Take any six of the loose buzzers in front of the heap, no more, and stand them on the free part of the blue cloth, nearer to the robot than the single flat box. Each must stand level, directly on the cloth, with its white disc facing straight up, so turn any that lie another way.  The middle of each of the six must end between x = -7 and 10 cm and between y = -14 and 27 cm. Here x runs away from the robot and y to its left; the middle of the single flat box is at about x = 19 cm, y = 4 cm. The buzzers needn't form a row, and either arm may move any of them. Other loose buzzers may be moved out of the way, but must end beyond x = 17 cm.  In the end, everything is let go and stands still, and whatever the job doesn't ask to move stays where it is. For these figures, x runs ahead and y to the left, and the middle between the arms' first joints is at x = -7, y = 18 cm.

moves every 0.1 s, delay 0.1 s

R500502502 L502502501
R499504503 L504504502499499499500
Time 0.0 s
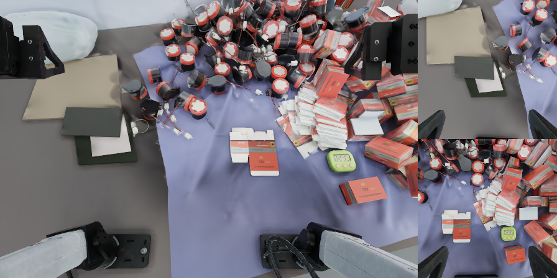C565 R565563311502588548600497501094 L425564312498588547600500503094

R497514512499501501473 L516513507498495497473
R497522521499502501473 L527522512496492496473
R494534534498504501486 L541535518494486494486
R492542545498505502500 L547542524494480494500
R492547552499507501500 L551548529494475494500
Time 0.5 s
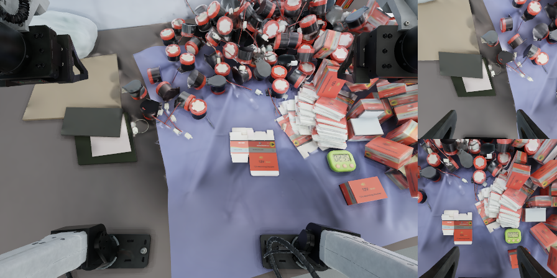C565 R562574317499591542600500501068 L439574315503592540600495506067

R494548555500508500500 L552550532495471495500
R495547556501509500500 L552549534498469497500
R495546557502509500500 L552549534500469498500
R494547557502509499500 L553549534502469500500
R493548556501509499500 L553549534503469500500
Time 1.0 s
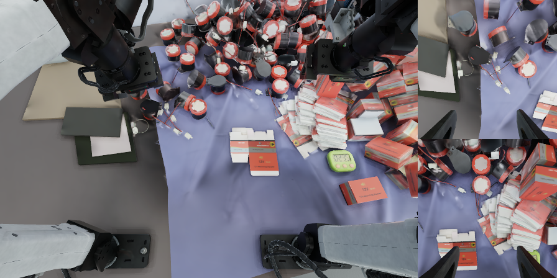C565 R559594334499593536600503495068 L462594324498595530595493529067

R493548554501509499500 L553548534505470501500
R494547554501509499500 L553543536508472501500
R495535550503508498500 L546530535511475501500
R495523548505507498500 L539523531511478500500
R497508536506505498500 L522512522509483501500
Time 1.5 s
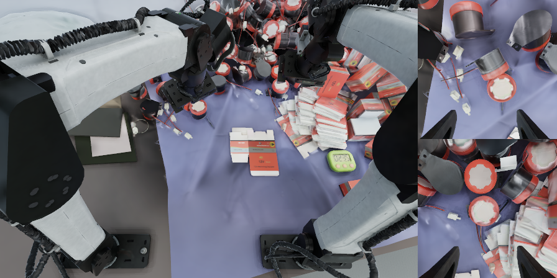C565 R555619352501596529599503487068 L487617334488595528583494556067

R499500526506504498500 L511504516507488501500
R501495517504503497500 L501498510505492502500
R501494513503502497500 L498496508504495503500
R501495511503502498500 L498497506503497504500
R500497508502502498500 L498498505502498504500
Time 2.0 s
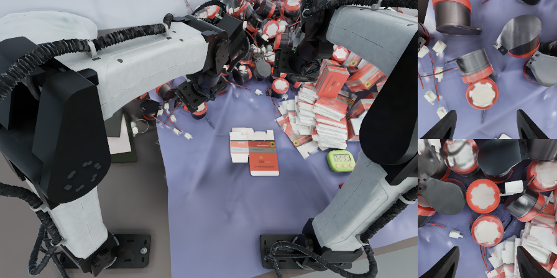C565 R555619356502595532599503485068 L490618337487594531577490563067

R500497508502502498500 L498499505502498504500
R500498508502501498500 L498499504502499504500
R500498507 L498500502501499503500
R501498505 L498500500
R501499503
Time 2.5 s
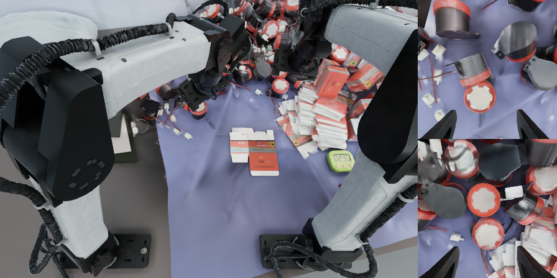C565 R555619358504594533599502484068 L490618338485593533577490563067

R501499502
hold
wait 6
R499505500499500500500 L498506497498500501500
R498511500498500500500 L497511496
R498520501496500500500 L495521495496500503500
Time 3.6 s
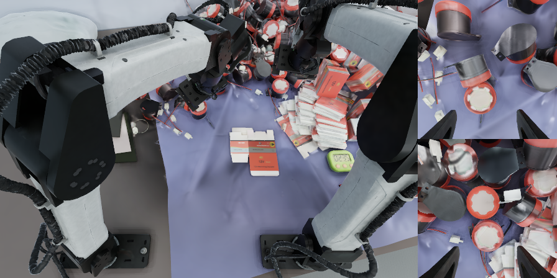C565 R555620359504594533599501484068 L490618338484593533576490564067

R498527501494500500500 L493529494495500504500
R498529501494500500500 L492536495494500504500
R499528501494501500500 L492538497494500504500
R499521501496501500500 L494530501496500503500
R500516502497500500500 L496524502497500502500
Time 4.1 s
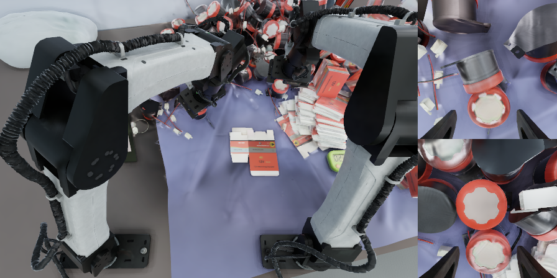C565 R555631359504597525599500484068 L489628337479594526577499564067

R500509501 L497516502
R500505500 L497511502
R500502499 L497506503
L497505503
R500501498 L497505502
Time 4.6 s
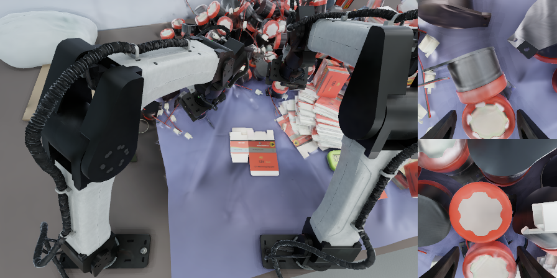C565 R555633360504597525599500484068 L489631337478594525577501564067

R500501497 L497505502
R500502497 L497505502
R500502497 L497505502
R500502497 L496505501
R500501497 L495505500
R500501497 L496503499
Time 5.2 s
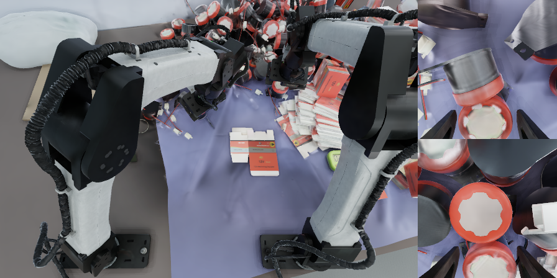C565 R555633360504597525599500484068 L488632337478594525577500564067

R500501497 L498501500
R500502497
R500501497
R500501497
R500501498
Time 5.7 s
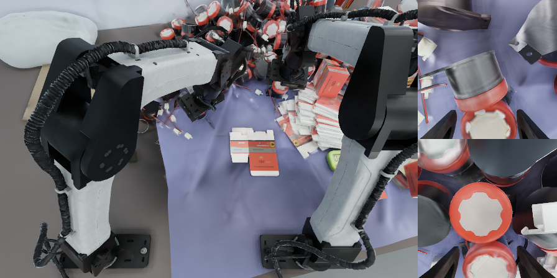C565 R555633360504597525599500484068 L488633337478594525577501564067

R500501497
R500501498
R500501498
R500501498
R500501498
R500501498
R500501498
R500501498
R500501498
hold
R500501499499500500460 L500500500500500500460
R500501499499501500460 L500500500500500500460
R500501499499500500476 L500500499500500500476
R500501499499500500476 L500500500500500500476
R500501499499500500476 L500500500500500500476
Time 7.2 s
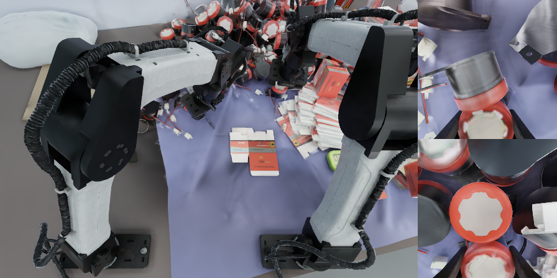C565 R555633360504597525599500484049 L488633337478594525577501564049

R500496499500500500490 L500495500501500499490
R500491500502500500490 L500490500
R500469500506500500490 L500468500506500496490
R500447500511500500490 L500447500510500493490
R500425501516500500490 L501426501513500490490
R500408504521500500490 L503411504516500488490
R499420502519500500490 L502428500513501491490
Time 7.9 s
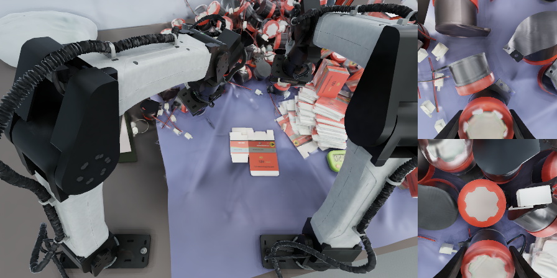C565 R555625359504596529599501484049 L488622337483593532577492564049

R499442498515499500490 L501448496509502493490
R494468482509495500490 L502470481506508496490
R491483466506492500490 L502482465504514497490
R484488445506486500490 L503489443503522497490
R479483439509481501490 L510489432505528494490
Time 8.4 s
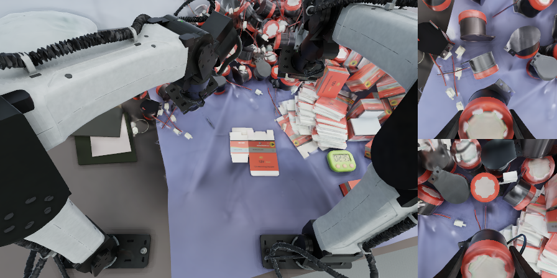C565 R553615346504595532599500488049 L483612326488593536582488557049

R474480435512477502490 L515488427507532492490
R471481436514475503490 L516489426507534491490
R470487434513475504490 L516491426506534491490
R470491432511475504490 L515494425505534492490
R470494430510475504490 L514496423504533492490
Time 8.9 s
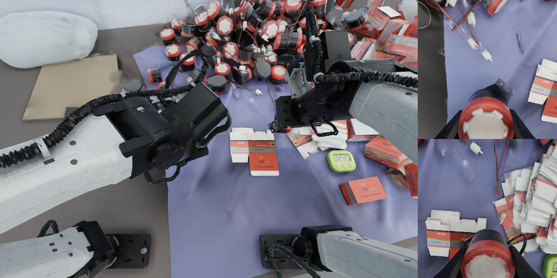C565 R545614312496594535599499515049 L484614292508592538597485517049

R470497425507475504490 L512498421503533492490
R471502422504476504490 L510501421502531493490
R473507422501477503490 L507503422501528495490
R474513443502482504490 L509510438501519497490
R476517463503488505490 L511515454501512498490
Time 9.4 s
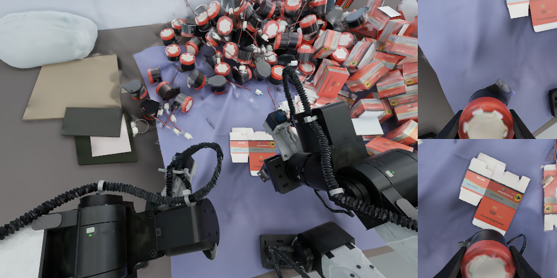C565 R533615282481591537587499548049 L488617258530591529592480468049

R485524484500497503490 L507523478502503502490
R492528496498502500490 L507526492502498504490
R498528502497504498490 L505525500503496506490
R499528503497504498490 L503522501503497506490
R500522503498503499490 L502516501503498505490
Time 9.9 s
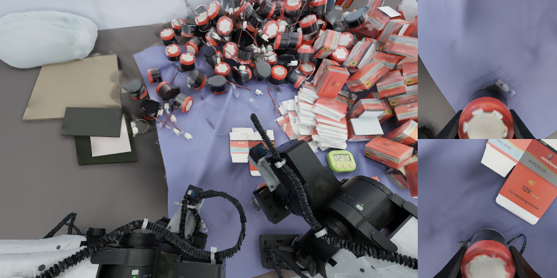C565 R532629273486596523585500552049 L486630252515595528593496464049

R499516503499502500490 L501512502503499504490
R497508506 L503505502503499501490
R495503508504502503490 L503502501
R495500509505502503490 L502502500
R495500509505502503490 L502502500
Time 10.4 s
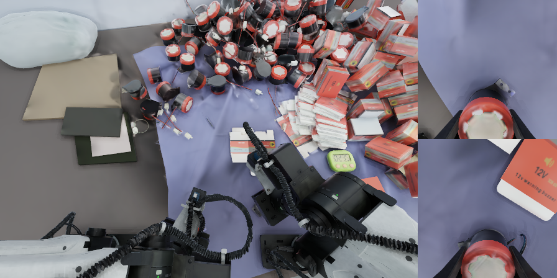C565 R533633271490598518585500552049 L486633253511595530593501464049

R495500509505501503490 L502502500
R495500508505501503490 L502502500
R495500508504501503490 L502502500
R496500507504501503490 L502502500
R497500505503501503490 L502502500
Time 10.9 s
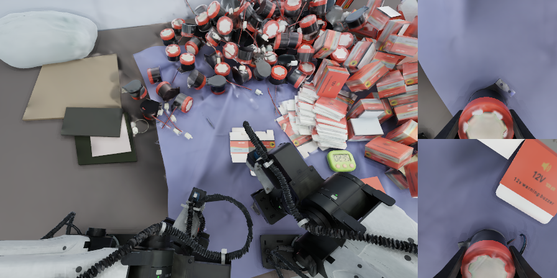C565 R533633272489597520586499552049 L486633253511595530593501464049

R498500503 L502502500
R499500502 L502502500
L502502500
L502502500
R500502498 L502502500
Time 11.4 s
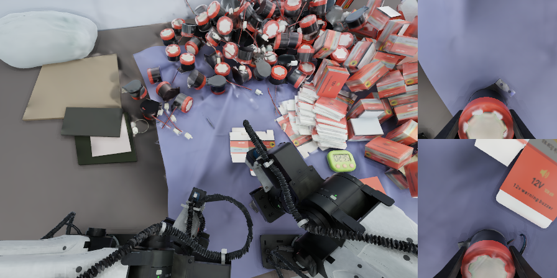C565 R532633273487597522586500551049 L486633253511595530593501464049

R500502498 L502502500
R501502498499500500519 L502502500501499499519
R501501499499500500519 L502502500501499499519
R501501499499500500515 L502501500501499499516
R499497501 L504498500
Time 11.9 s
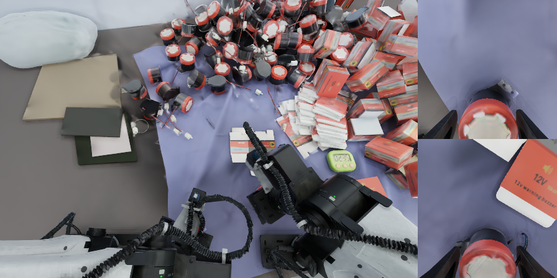C565 R532635273488597521586500551067 L485634253509595530593502465067

R498496501 L505497500501499497500
R498497501 L504497500
R498492501502499501500 L503492500501499496500
R498486501503499502500 L503487501500500495500
R498468501507499505500 L503469501500500489500
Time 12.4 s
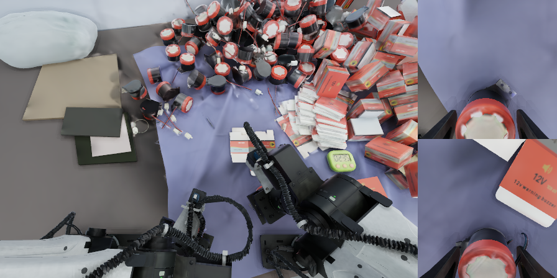C565 R532634273487597522586500551067 L486633252512594531594499465067

R499451501511500508500 L502453501499500484500
R500449502511500508500 L499451503500501485500
R502459499507499505500 L498456504500501489500
R508479506501499501492 L496474514504506500494
R510491515498498498492 L495487523508510507494
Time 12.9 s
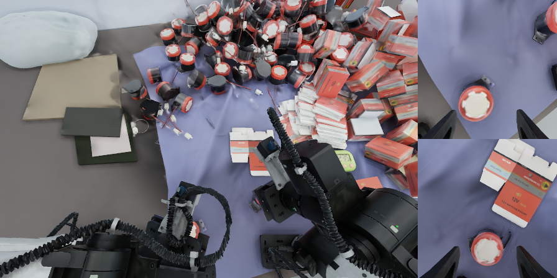C565 R532618277478590538587500549063 L488619253531590530591480465065

R511494533498497498500 L495492539512517514500
R506493547499493499500 L497493549515524518500
R504489563503491501500 L500492557516531522500
R502486573508490503500 L504490558516536523500
R502484577510490503500 L509488560515539523500
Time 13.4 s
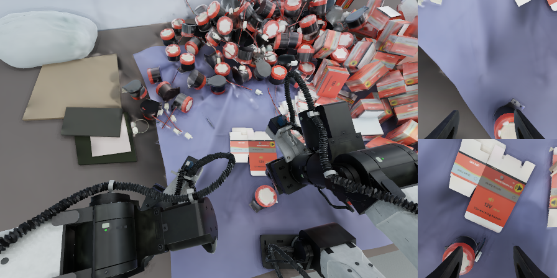C565 R540620292486595528590500544059 L482620272514592538585509448061

R504485578510491503500 L511486562514540524500
R505484579510491502500 L511486565512539525500
R507486579509492502500 L511486567511539526500
R507488576508493501500 L510487568508538527500
R508489575507494501500 L508488569506538528500
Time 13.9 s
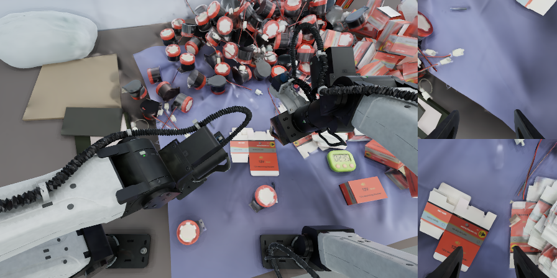C565 R546619320485594531588498547059 L482619294498590543550538422061

R508490573507495501500 L507488570504537529500
R509492572506495502500 L505489569502536529500
R510493570505496502500 L503489568499535530500
R510494570504496501500 L501490568496534531500
R509496566502496501500 L499492566493533531500
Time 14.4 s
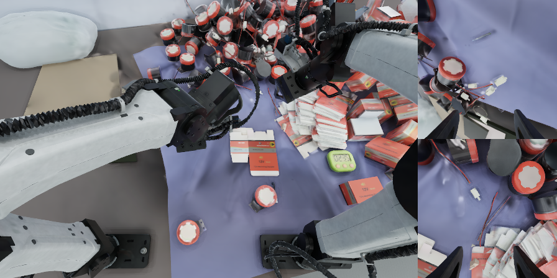C565 R553617349486592538588494548059 L485618321484587547502548412061

R509499560500496501500 L495494562490532532500
R507502547498496502500 L491496549488528530500
R506504535497496502500 L490497539487524527500
R501505518496496503500 L490498523488518520500
R497506508496497503500 L490499513490513514500
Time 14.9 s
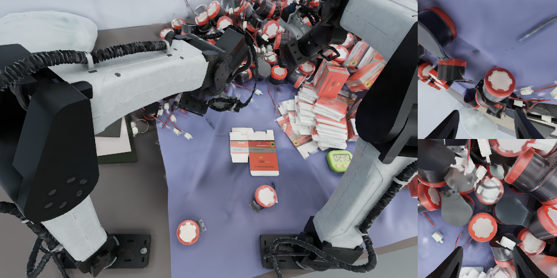C565 R558615370487590542587490548059 L486617340472584547466537414061

R494507499495497503500 L490500504492508509500
R493507498496497503500 L491500501494505506500
R494506498496497503500 L493501502496503504500
R494506499497497503500 L494501502497502503500
R494506499497497503500 L494501503497501503500
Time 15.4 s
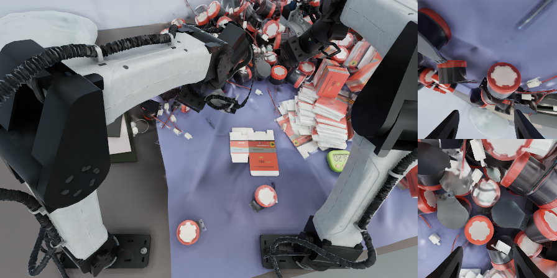C565 R558615371487591540587491548059 L485617342470584545456530415061

R494506499497497503500 L495501503497501503500
R495506499498497502500 L496501503497501502500
R496504499 L497500501
R497501499
hold
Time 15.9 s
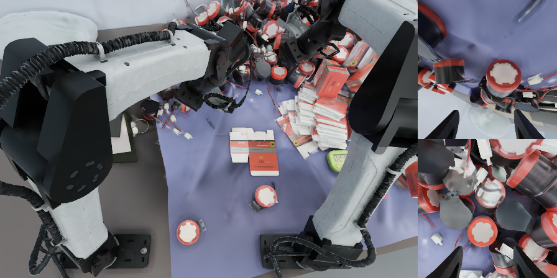C565 R557617371484591538586494551059 L484617343468584543454526415061

hold
hold
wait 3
R501499500499502500500
R501498500499504500500
R500496501497512501500
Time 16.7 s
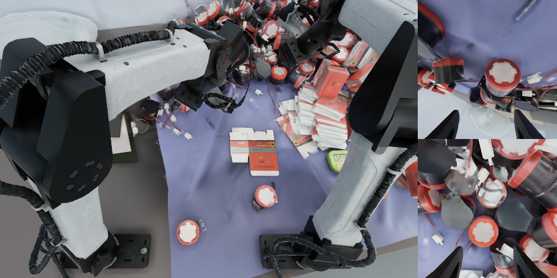C565 R557616371484591538586494551059 L484617343468584543454526415061

R500494501496521501500
R501492502495534501500
R500492501494543500500
R500495500495550500500
R503497500496555500500
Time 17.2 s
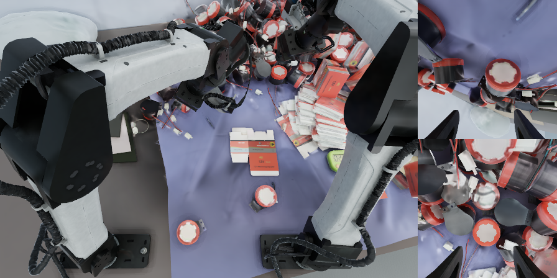C565 R555613373492592538598500520059 L484617342468584543454526415061

R507502499498558500500
R509503500501560499500
R510506499505560499500
R510506500508559498500
R510507500510552497500
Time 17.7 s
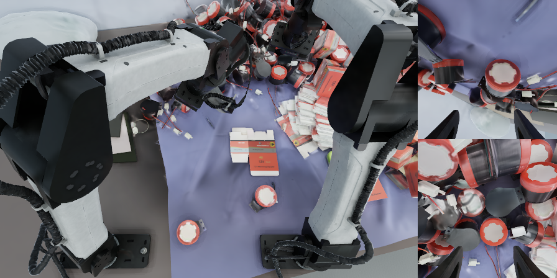C565 R553614373513593535590503457059 L484617342468584543454526415061

R511509501511546497500
R511508501509534496500
R511507501507525495500
R510507501505516495500
R509506501504510494500
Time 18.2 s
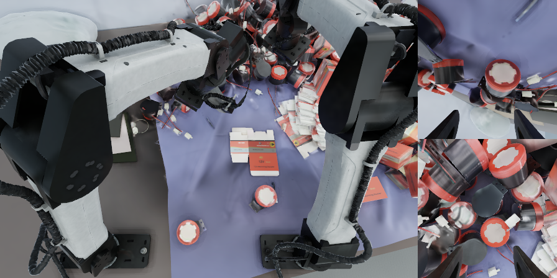C565 R554616373525591534569508428059 L484617342468584543454526415061

R507505501503507494500
R507504501503505494500
R506503502503505494500
R505502501502503495500
R504499502502502496500
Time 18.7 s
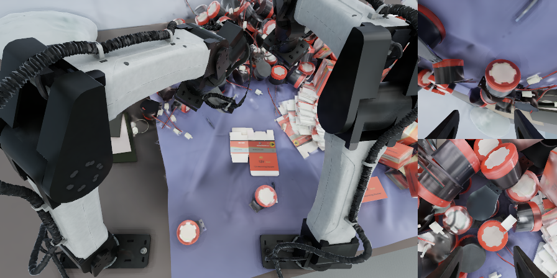C565 R555617373529589534566507425059 L484617342468584543454526415061

R504499501
R503500500
hold
hold
hold
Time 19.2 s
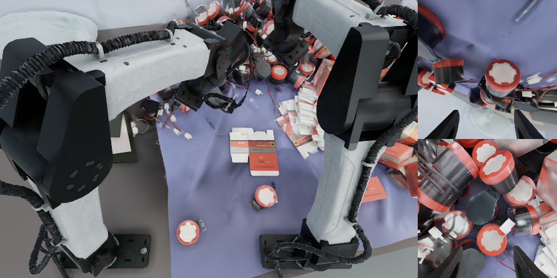C565 R556617373532588535565506424059 L484617342468584543454526415061

hold
L499500499
R499500499 L499500497
R499500498 L496500493500501500500
R499499497 L494500489501502500500
R499504497499500501500 L493506489500502501500
R499508499498500501500 L494506492500502501500
R501516502497500501500 L497509500500502501500
R502526503495500500500 L497517504499502501500
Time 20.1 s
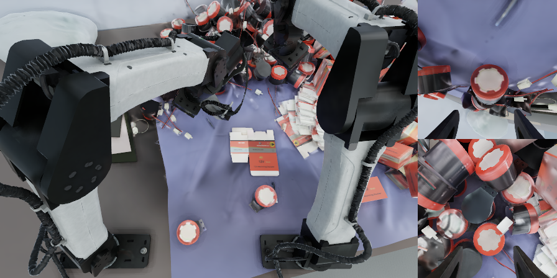C565 R556619372532589533565504424059 L482621340466585541453523415061

R503533504494500500500 L495526505497502503500
R504533505494500500500 L493535505494501504500
R504522507497500501500 L492533503494501504500
R503513509499500501500 L494525503495501503500
R502504510 L497513502
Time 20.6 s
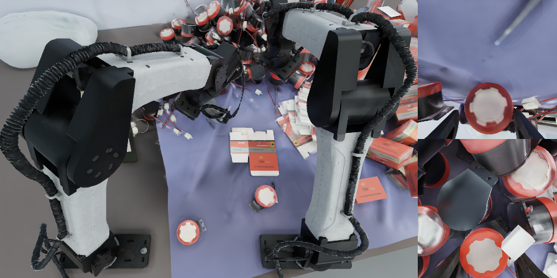C565 R556632370533591524565496424059 L481631342464585537452517414061

R502499510 L498508502
R502497509 L499504502
R502497509 L499503502
R502497508 L498503501
R502497508 L498503501
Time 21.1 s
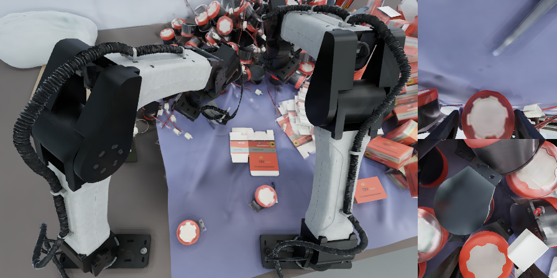C565 R556633371533591524565496424059 L481632342464586537452517414061

R502497508 L498503501
R502497506 L498503500
R501499503 L499502499
L499502499
R498501500 L499502498
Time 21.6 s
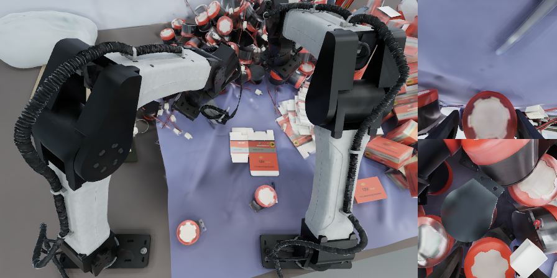C565 R557632373533591526565498424059 L481633343464586537451517414061

R497501499 L499502498
R498501499 L499502498
L499502498
L499502498
L499502498
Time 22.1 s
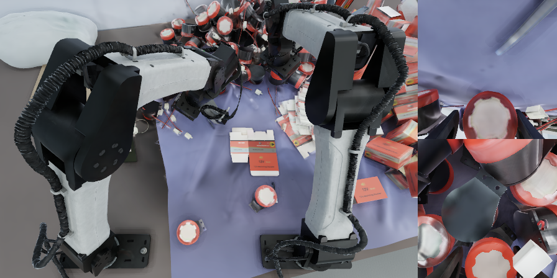C565 R557632373532591526565498424059 L481633343464586537451517414061

L499501498
L499501498
hold
hold
hold
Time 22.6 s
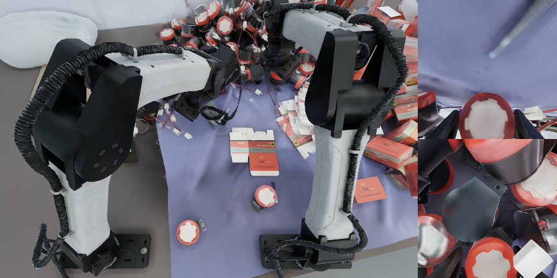C565 R557632373532591526565498424059 L480633342464586537451516414061

hold
R500500499499500500465 L500499500500500500463
R500500499499500500465 L500499500500500500463
R500500499499500500476 L500499500500500500476
R500500499499500500476 L500499501501500500476
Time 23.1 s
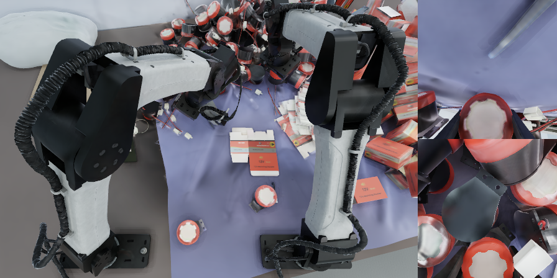C565 R557632373532591526565499424049 L480633342464586537451516414049

R500499500500500500476 L500499500501500500476
R500495500 L500494500
R500490500501500500490 L500489501503500499490
R500470500505500500490 L501467501507500496490
R500450499509500501490 L501444501512500492490
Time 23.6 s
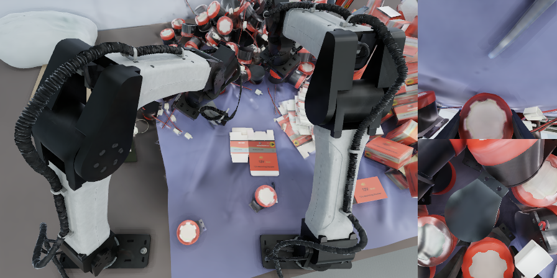C565 R557632374532591526565499424049 L480633342464586537451516414049

R500431499513500501490 L502423503517500489490
R500412500517500501490 L503409505520500487490
R501420497516501501490 L503428501516500488490
R502439493512501501490 L503453496510500490490
R504465478506505502490 L508478482504500484490
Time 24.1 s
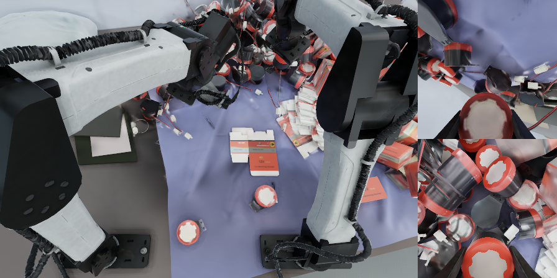C565 R557612375531587538565510425049 L481609343475581552455538419049

R506483463503508502490 L513492469500500476490
R509490444502513504490 L524494453499500461490
R511487436505518505490 L537489447500500449490
R512482434509521505490 L547487442498501441490
R513481435511524505490 L554486441496503437490
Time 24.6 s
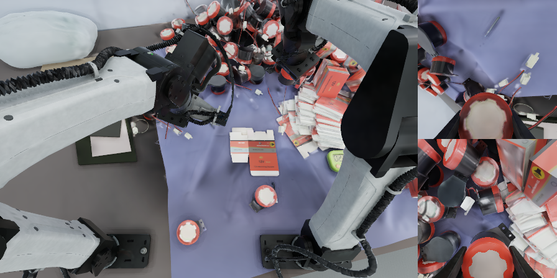C565 R559614352532591527556505417049 L482614321505590544470543415049

R515484434511525504490 L558487441491506436490
R516489433511526503490 L560485440489509437490
R518493431510526502490 L561481439486514439490
R519494429509526501490 L560476438484517440490
R520495428508526500490 L559469443486520444490
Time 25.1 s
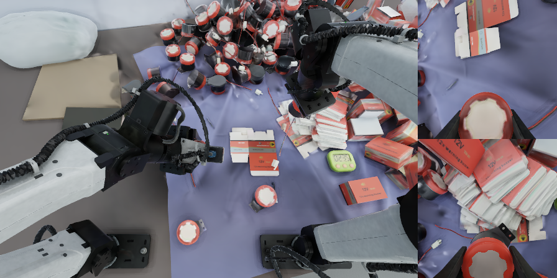C565 R562613323532592522532512406049 L495621294562575523492535407049

R520497425507526499490 L557463448489523447490
R520500421505526499490 L547469458490520459490
R520503417502526498490 L536479467488517470490
R520506419501526498490 L525488480489511482490
R520509420500525497490 L518495489491508489490
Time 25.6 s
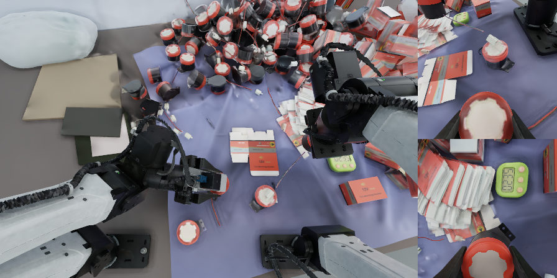C565 R566613297534592520504519402049 L506624277586551496487515402049

R518517441501521497490 L513498494494505494490
R515523460501518496490 L511502496494504496490
R512532476497512496490 L510502498495504497490
R510535484494509495490 L511502499496504497490
R509534486491506495490 L512498501497504497490
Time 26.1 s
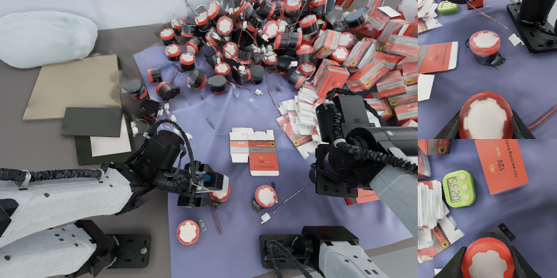C565 R569622281536593509487515402049 L507631275585552488485503401049

R508532486489504495490 L510500502497502498490
R508525484489503495490 L507501501
R508519484491503495490 L505502501498501501490
R508511487495503495490 L504502501
R508507488497503495490 L503503501
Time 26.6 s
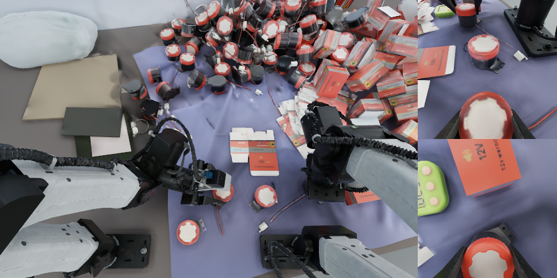C565 R569631277537593493486498401049 L509631275586549485482500402049

R508504490499502495490 L503503500
R508503490500502495490 L502503500
R508503490499502495490 L502503500
R508503489499502495490 L502503500
R506501492500502496490 L502503500
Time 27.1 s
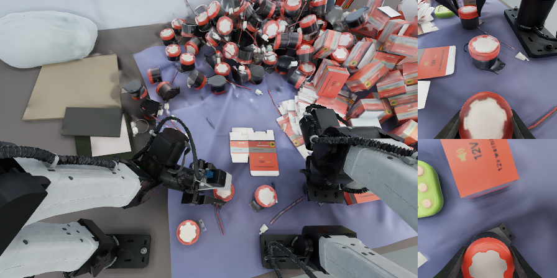C565 R570632276539592492485497401049 L509631275586549485482500402049

R504501494500502497490 L502503500
R502501495 L502503500
R500501497 L502503500
R500501497 L502503500
R500501497 L502503500
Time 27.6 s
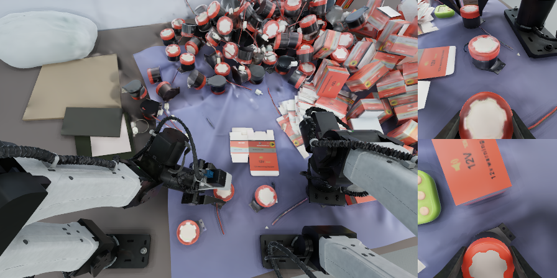C565 R571632275541591492483499401049 L509631275586549485482500402049

R500501497499499500519 L502503500499500502519
R500501497499499500519 L502503500499500502519
R499501498499499501516 L502502500499500502516
R499498503 L504496501
R499497504 L505493502
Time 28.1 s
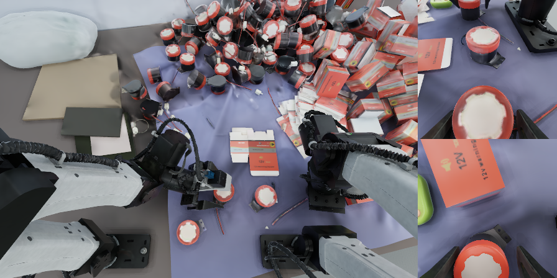C565 R571633274541591490483497401067 L508634274584552484483497401067

R499497504 L505492503502501497500
R499492504503499501500 L504487503504500496500
R499487504505499501500 L503483502505500495500
R499469504511499501500 L503466501511500490500
R499454502515500501500 L501453500515500487500
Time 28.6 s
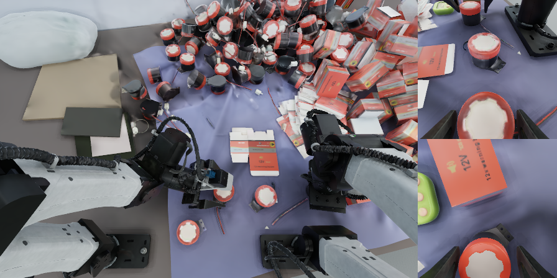C565 R571630275541591497483504401067 L510629276586549487483504402067

R498452502513499501500 L498454499513499488500
R497460499509498501500 L495465498509499492500
R490479506499491502492 L488486505496493500494
R484491517495484502492 L483498514487488506494
R472496538493472503495 L476500531477478510500
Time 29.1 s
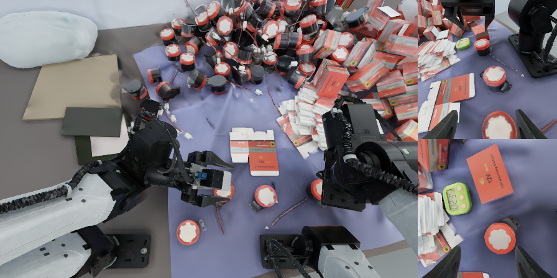C565 R571616278541590514486521403062 L510614277591540494486518403063

R463499554492464505500 L472496545471471512500
R456498569495458506500 L467494552467466513500
R451497578498454507500 L464497551463463514500
R448497581500451507500 L462504549460461514500
R447496583500450507500 L461510547458460514500
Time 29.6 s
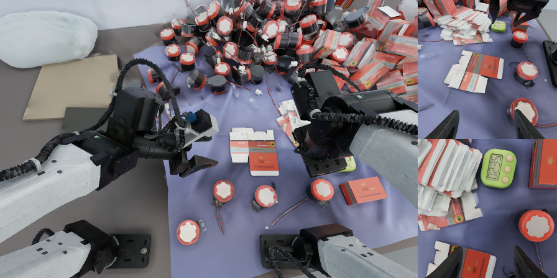C565 R558617299532593517534505406059 L498610299582555514527483405062

R446497583501448506500 L460512547459458513500
R444498582502447505500 L459510547461457512500
R443498581504446504500 L459510547463455511500
R442497581504445504500 L458510548464454511500
R442497582506445503500 L458512548465453510500
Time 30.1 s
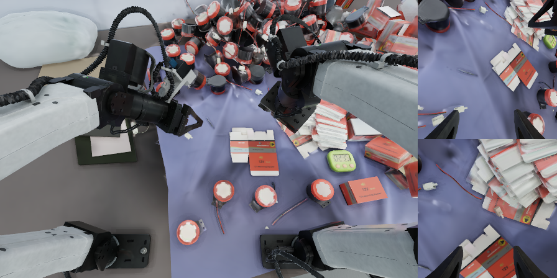C565 R542617327516595527581503442059 L486611321563574523572456446062

R441497581507444502500 L457513548466452510500
R440498579509444501500 L456514547467451510500
R439498579510443501500 L455514545468451511500
R439498577511444501500 L455515544470451511500
R439498576512445500500 L455517541471451511500
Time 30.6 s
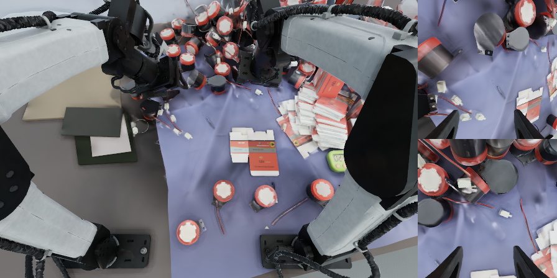C565 R527616356499593536600501500059 L473613344541588523589456510062

R444499564512451500500 L459518532474456510500
R449501552510456500500 L462518523477461510500
R461503531506467501500 L470515509482472508500
R470505518504476502500 L476513500486480506500
R477507506501484503500 L482511494490488504500
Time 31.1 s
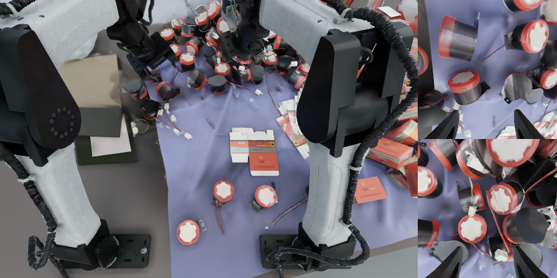C565 R516615375486589543591495540059 L465615357526595518580468550062

R480507503500489504500 L485510494492492504500
R481506505500492505500 L487510497494495503500
R481507505500494505500 L488510498496496503500
R482507505500494505500 L488510498496496503500
R482507505500495505500 L488510498496496503500
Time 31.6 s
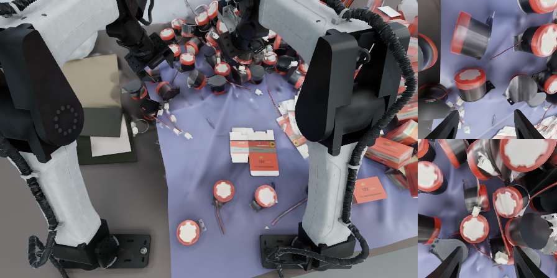C565 R514615375483589542588494547059 L463615356523596515578472557062

R484506504500495505500 L490510498497497502500
R488502503501497504500 L493507499498498501500
R492498504502498503500 L497503499
R496495505503500502500 L500502499
R499495506 L501502498
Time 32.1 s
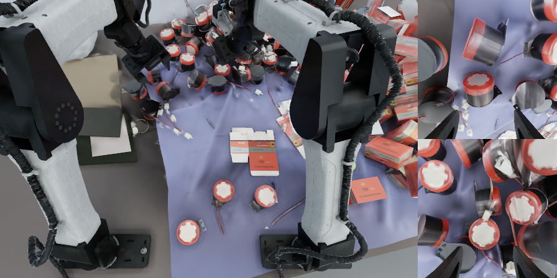C565 R510618375478589539586499551059 L461617356521597514576475560062

R500496505 L501502498
R500497503 L501501498
R501498502 L501502499
L501501499
hold
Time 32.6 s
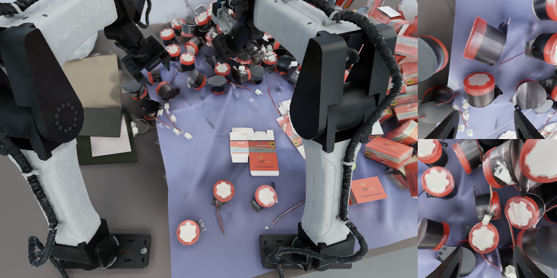C565 R510617376478588541586498551059 L461618355521597513576475560062

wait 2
L501498501
L501498501
R499505499499500499500 L501504500499500500500
R497511499 L501510499498499500500
R495521500497500498500 L501521498496499501500
R493531501496500498500 L502531498494498501500
R494540501494501497500 L503537501494499501500
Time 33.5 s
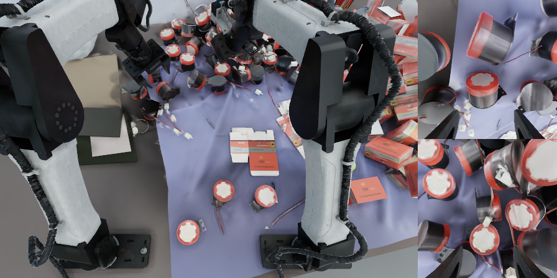C565 R509619377477588541586498551059 L460621354521597510576478561062

R496540502494501497500 L504537503494499501500
R499531503496501498500 L504530504496500501500
R499521505 L504523504497500501500
R500512505499502499500 L505513505
R500509504 L505507505
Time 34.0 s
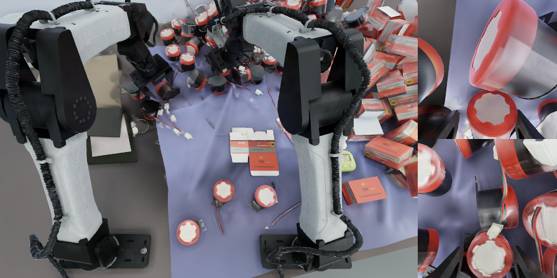C565 R507630377478591536585500552059 L460633354520598503575483564062

R501508502 L505503505
R502508500 L504502505
R501508500 L504502505
R501508500 L504502504
R501508499 L504501504
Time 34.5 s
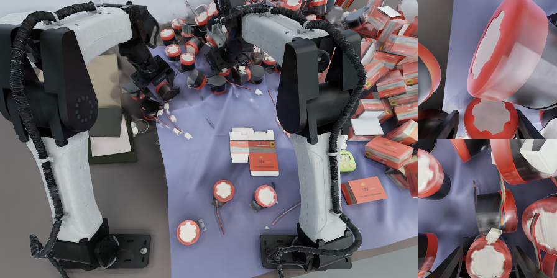C565 R507631378478591536586500551059 L461634354520598503575483564062

R501506498 L503499504
R501502498 L501497505
R502501499 L500497504
R502501499 L499498502
R502501499
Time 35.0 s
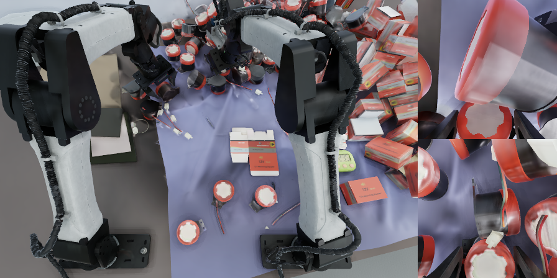C565 R507632378479591535586500551059 L462634355519598504575483563062

R501501499
hold
hold
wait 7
R501500499499499500465 L500500499500500500462
R501500499500499500465 L500500499500500500462
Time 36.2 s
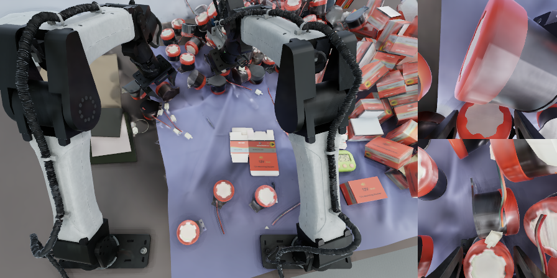C565 R507632378479591535586500550054 L462634355519598504575483563055

R500500499500499500476 L500500499500500500476
R500500499500500500476 L500500499500500500476
R501500499500500500476 L500500499500500500476
R500495499 L500495500
R500491499502500501490 L500490500502500500490
R500470500505500502490 L500468500507500499490
R500450500509500503490 L500445500511500498490
R500430500513500504490 L500424501516500498490
R500412500517500505490 L500410501519500497490
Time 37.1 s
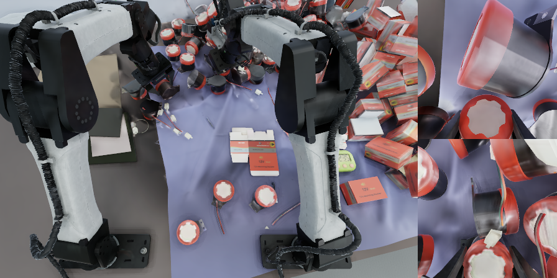C565 R507629377479591537586500550049 L462626356520597510575478562049

R500418499516499505490 L501427495514502497490
R500437496513499504490 L501450491509503498490
R501464482507496503490 L505474482506513497490
R502483470504494502490 L508486474506522495490
R501485455505490502490 L513490459510535492490
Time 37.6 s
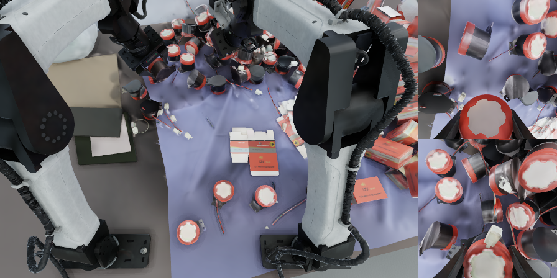C565 R509614372477588542586497551049 L462611352523595519579470554049

R498476449509486504490 L519488455515545489490
R494467445512483506490 L522485454522551485490
R490464445514481508490 L524484457527555483490
R489469444513481508490 L525486456531556481490
R490476442511481508490 L526486456534556480490
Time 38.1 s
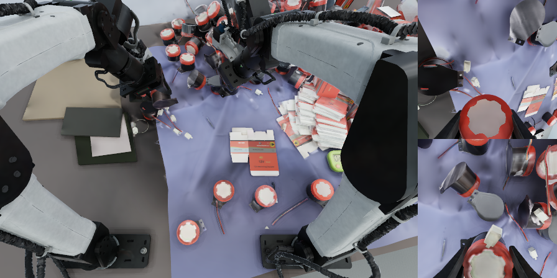C565 R512614345472589537577498563049 L467613331544589511590456502049

R491480440510481507490 L527487455537554479490
R492482438509481507490 L527486455540553478490
R492483437509480507490 L527485455543551476490
R492485436508480507490 L527485454545550475490
R493488435507480507490 L526485453547547474490
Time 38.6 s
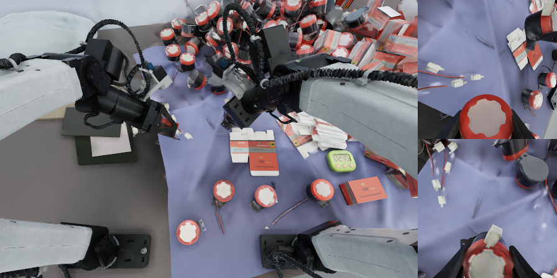C565 R512613321464587533565498576049 L474615312565576506564449443049

R494491432505481507490 L526485452549545473490
R496495428503481506490 L526485451551542471490
R497498424501481505490 L525485451552539470490
R499500422500481504490 L525484452554536469490
R500502421499482504490 L525483454556533468490
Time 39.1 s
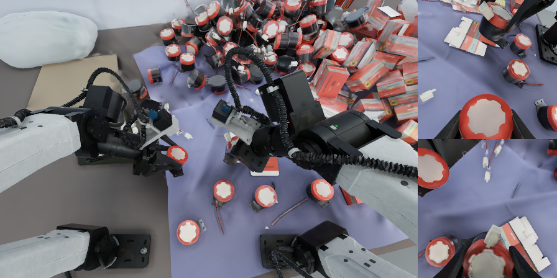C565 R512611292454584529546495589049 L481617290585552498509482402049

R502504421498482503490 L523486463551528470490
R504507421497483502490 L521490471545523472490
R505510425496486501490 L516497482528515478490
R507512430496489500490 L511503488514510483490
R503518449496495500490 L507508492500506488490
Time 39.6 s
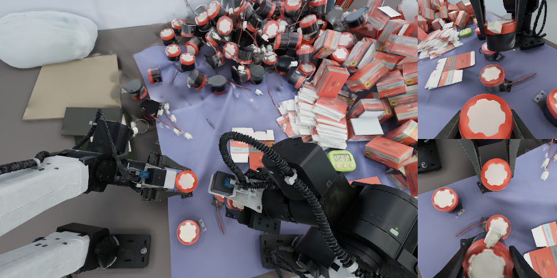C565 R510611261443581515517494598049 L487621278594534493485522404049

R497520467497500501490 L505512493493505491490
R498530488497507498490 L504512491490504493490
R497531500499509497490 L504510491489503494490
R498531506499509497490 L504504495492502493490
R499531505499506495490 L504502497493501493490
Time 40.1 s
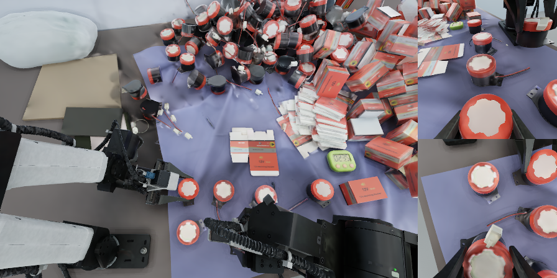C565 R512623250452587508513499599049 L487629276594530486484505402049

R501526503499504495490 L503503497495501496490
R501520502499503496490 L502504497497501498490
R498512502 L501503498
R496507503501502502490 L501503498
R495504503502502504490 L500503498
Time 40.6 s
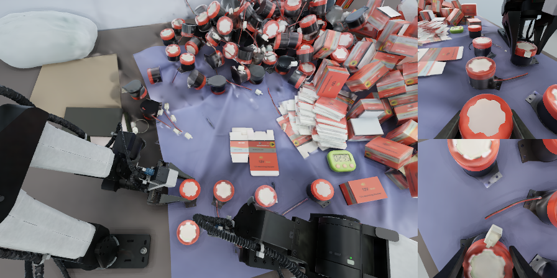C565 R515631250462592505515501599049 L488630276595525484484500401049

R494502503502501504490 L500503497
R495502503502501504490 L500503497
R495502503501501504490 L500503497
R495502503501501504490 L500503498
R495500503501501504490 L500503498
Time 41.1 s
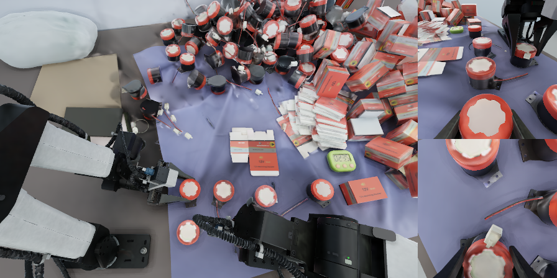C565 R515632250461592506515500599049 L488630276596525484484500401049

R495499502501501504490 L500503498
R497499501 L500503498
L500503498
L500503498
L500503498
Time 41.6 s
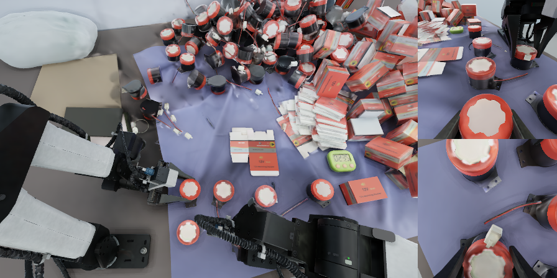C565 R513631251458591507516500599049 L488630276596525484484500401049

L500503498
R501500500500500499519 L500503498500501501519
R501500500500500499519 L500503498500501501519
R501500500500500499515 L500502498500501501516
L501496499
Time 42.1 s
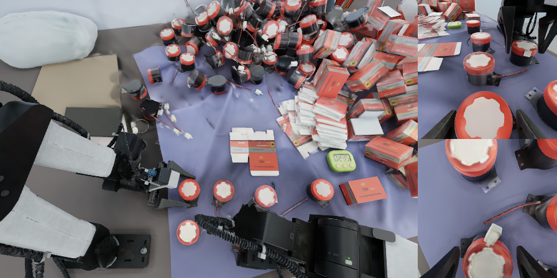C565 R513631251458591507516500599067 L488632275594529483483499401067

L502493500500500497500
L502493500500500497500
R500494500500500501500 L501488500503500496500
R500489500501500502500 L501483501506500496500
R500471500502500506500 L501466500516500494500
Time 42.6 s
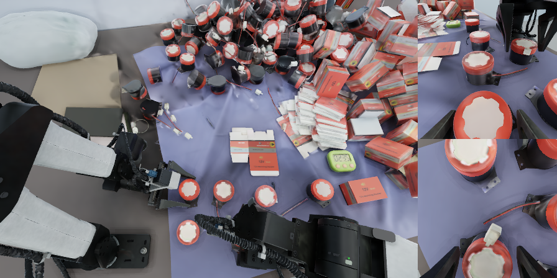C565 R513631251458590507516500599067 L488631276594529484482504402067

R500453500503500510500 L500452498523500493500
R502449501503501510500 L499452494521500494500
R506457501502502507500 L498462491514499496500
R518477505500508499500 L492481491496496504500
R525488510498514495500 L486492494484492510500
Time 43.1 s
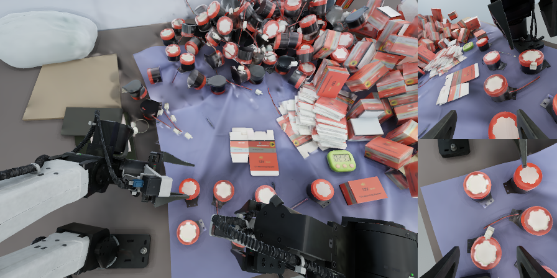C565 R512616252446583512518498598067 L488613277596527493483538409067

R535489519497524494500 L478496501472484519500
R542487525497530493500 L471494508467478526500
R548485528496535492500 L466493508463472530500
R549485526494534492500 L462496505459467532500
R548487522492532493500 L460499503458462532500
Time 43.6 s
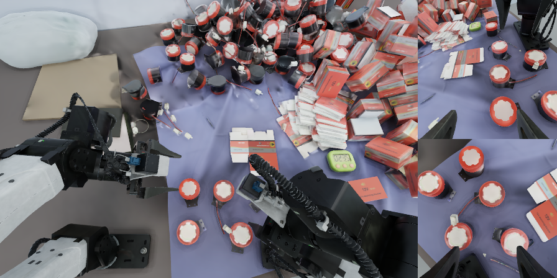C565 R528611266464587534564497577067 L479608283586551505501508400067

R544488519490528494500 L458499503459458532500
R539489517489525496500 L456498505463453531500
R535486519490524498500 L455497507466450530500
R533485521491526500500 L454496507472447529500
R533484524492528501500 L454495508476445529500
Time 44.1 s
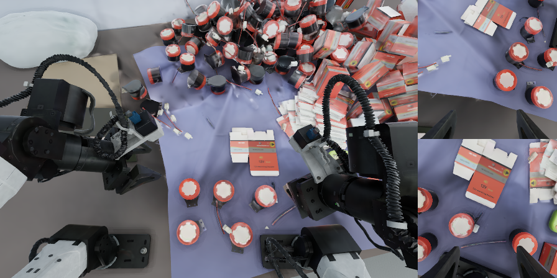C565 R549608278491593535594497534067 L466605287556581515552480417067

R534484527493530501500 L454493509482444527500
R537483530494533501500 L453491511487443527500
R534484529496531501500 L457492511492448523500
R531485527498528500500 L461493510496453521500
R520488518499519500500 L469496508498465516500
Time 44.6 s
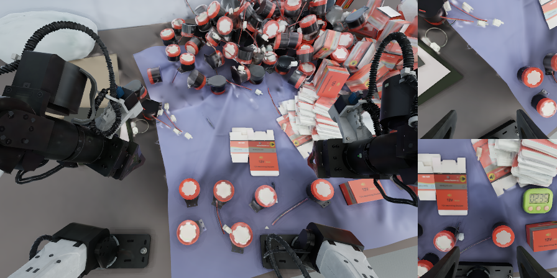C565 R561604287500597525600500498067 L454602290523595522589489457067

R512490512501512499500 L476496507500475512500
R506491506502507499500 L483496506501483508500
R504493504501504500500 L488495506502489505500
R503493503 L491495506502493504500
R502493504 L492495506502494504500
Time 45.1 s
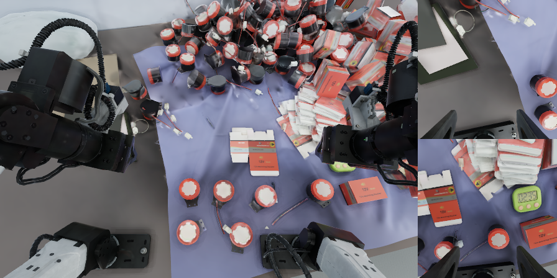C565 R565604290503597523599500485067 L449603290509597522597496478067

R501494503 L492495506503495504500
R501494503 L494496504502496503500
R501495502 L496498503502498502500
R500497500 L498498502
hold
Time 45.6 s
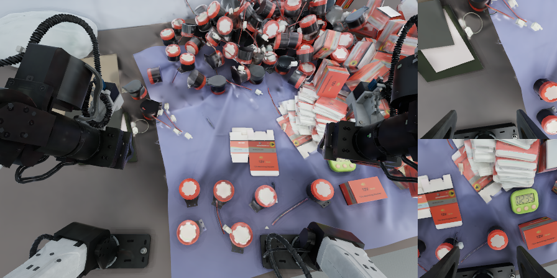C565 R565602291504597525599500484067 L448602291505597524598500482067

R499501498
R499501498
R499501498
R499501498
R499501498
R499500498
R499500498
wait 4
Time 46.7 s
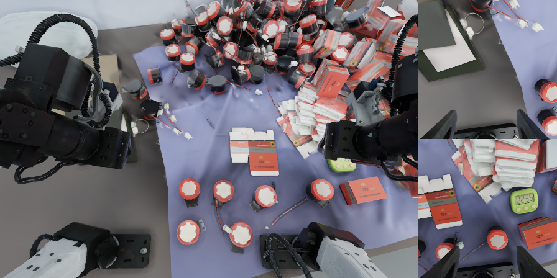C565 R565602291504597524599500484067 L447601291504597524598500482067

hold
hold
hold
hold
hold
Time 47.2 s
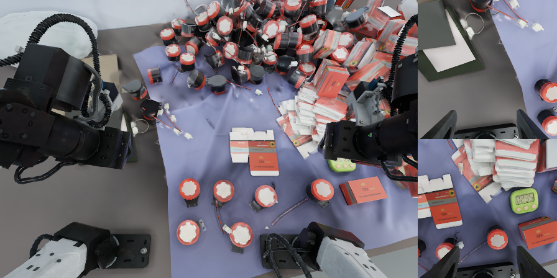C565 R565602291504597524599500484067 L447601291504597524598500482067

hold
hold
hold
hold
hold
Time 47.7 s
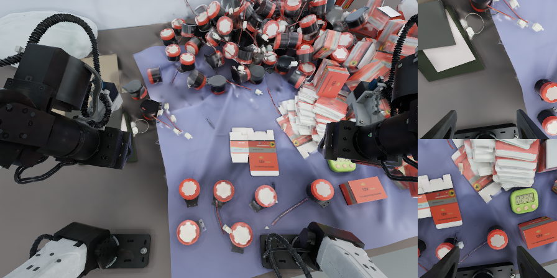C565 R565602291504597524599500484067 L447601291504597524598500482067

done
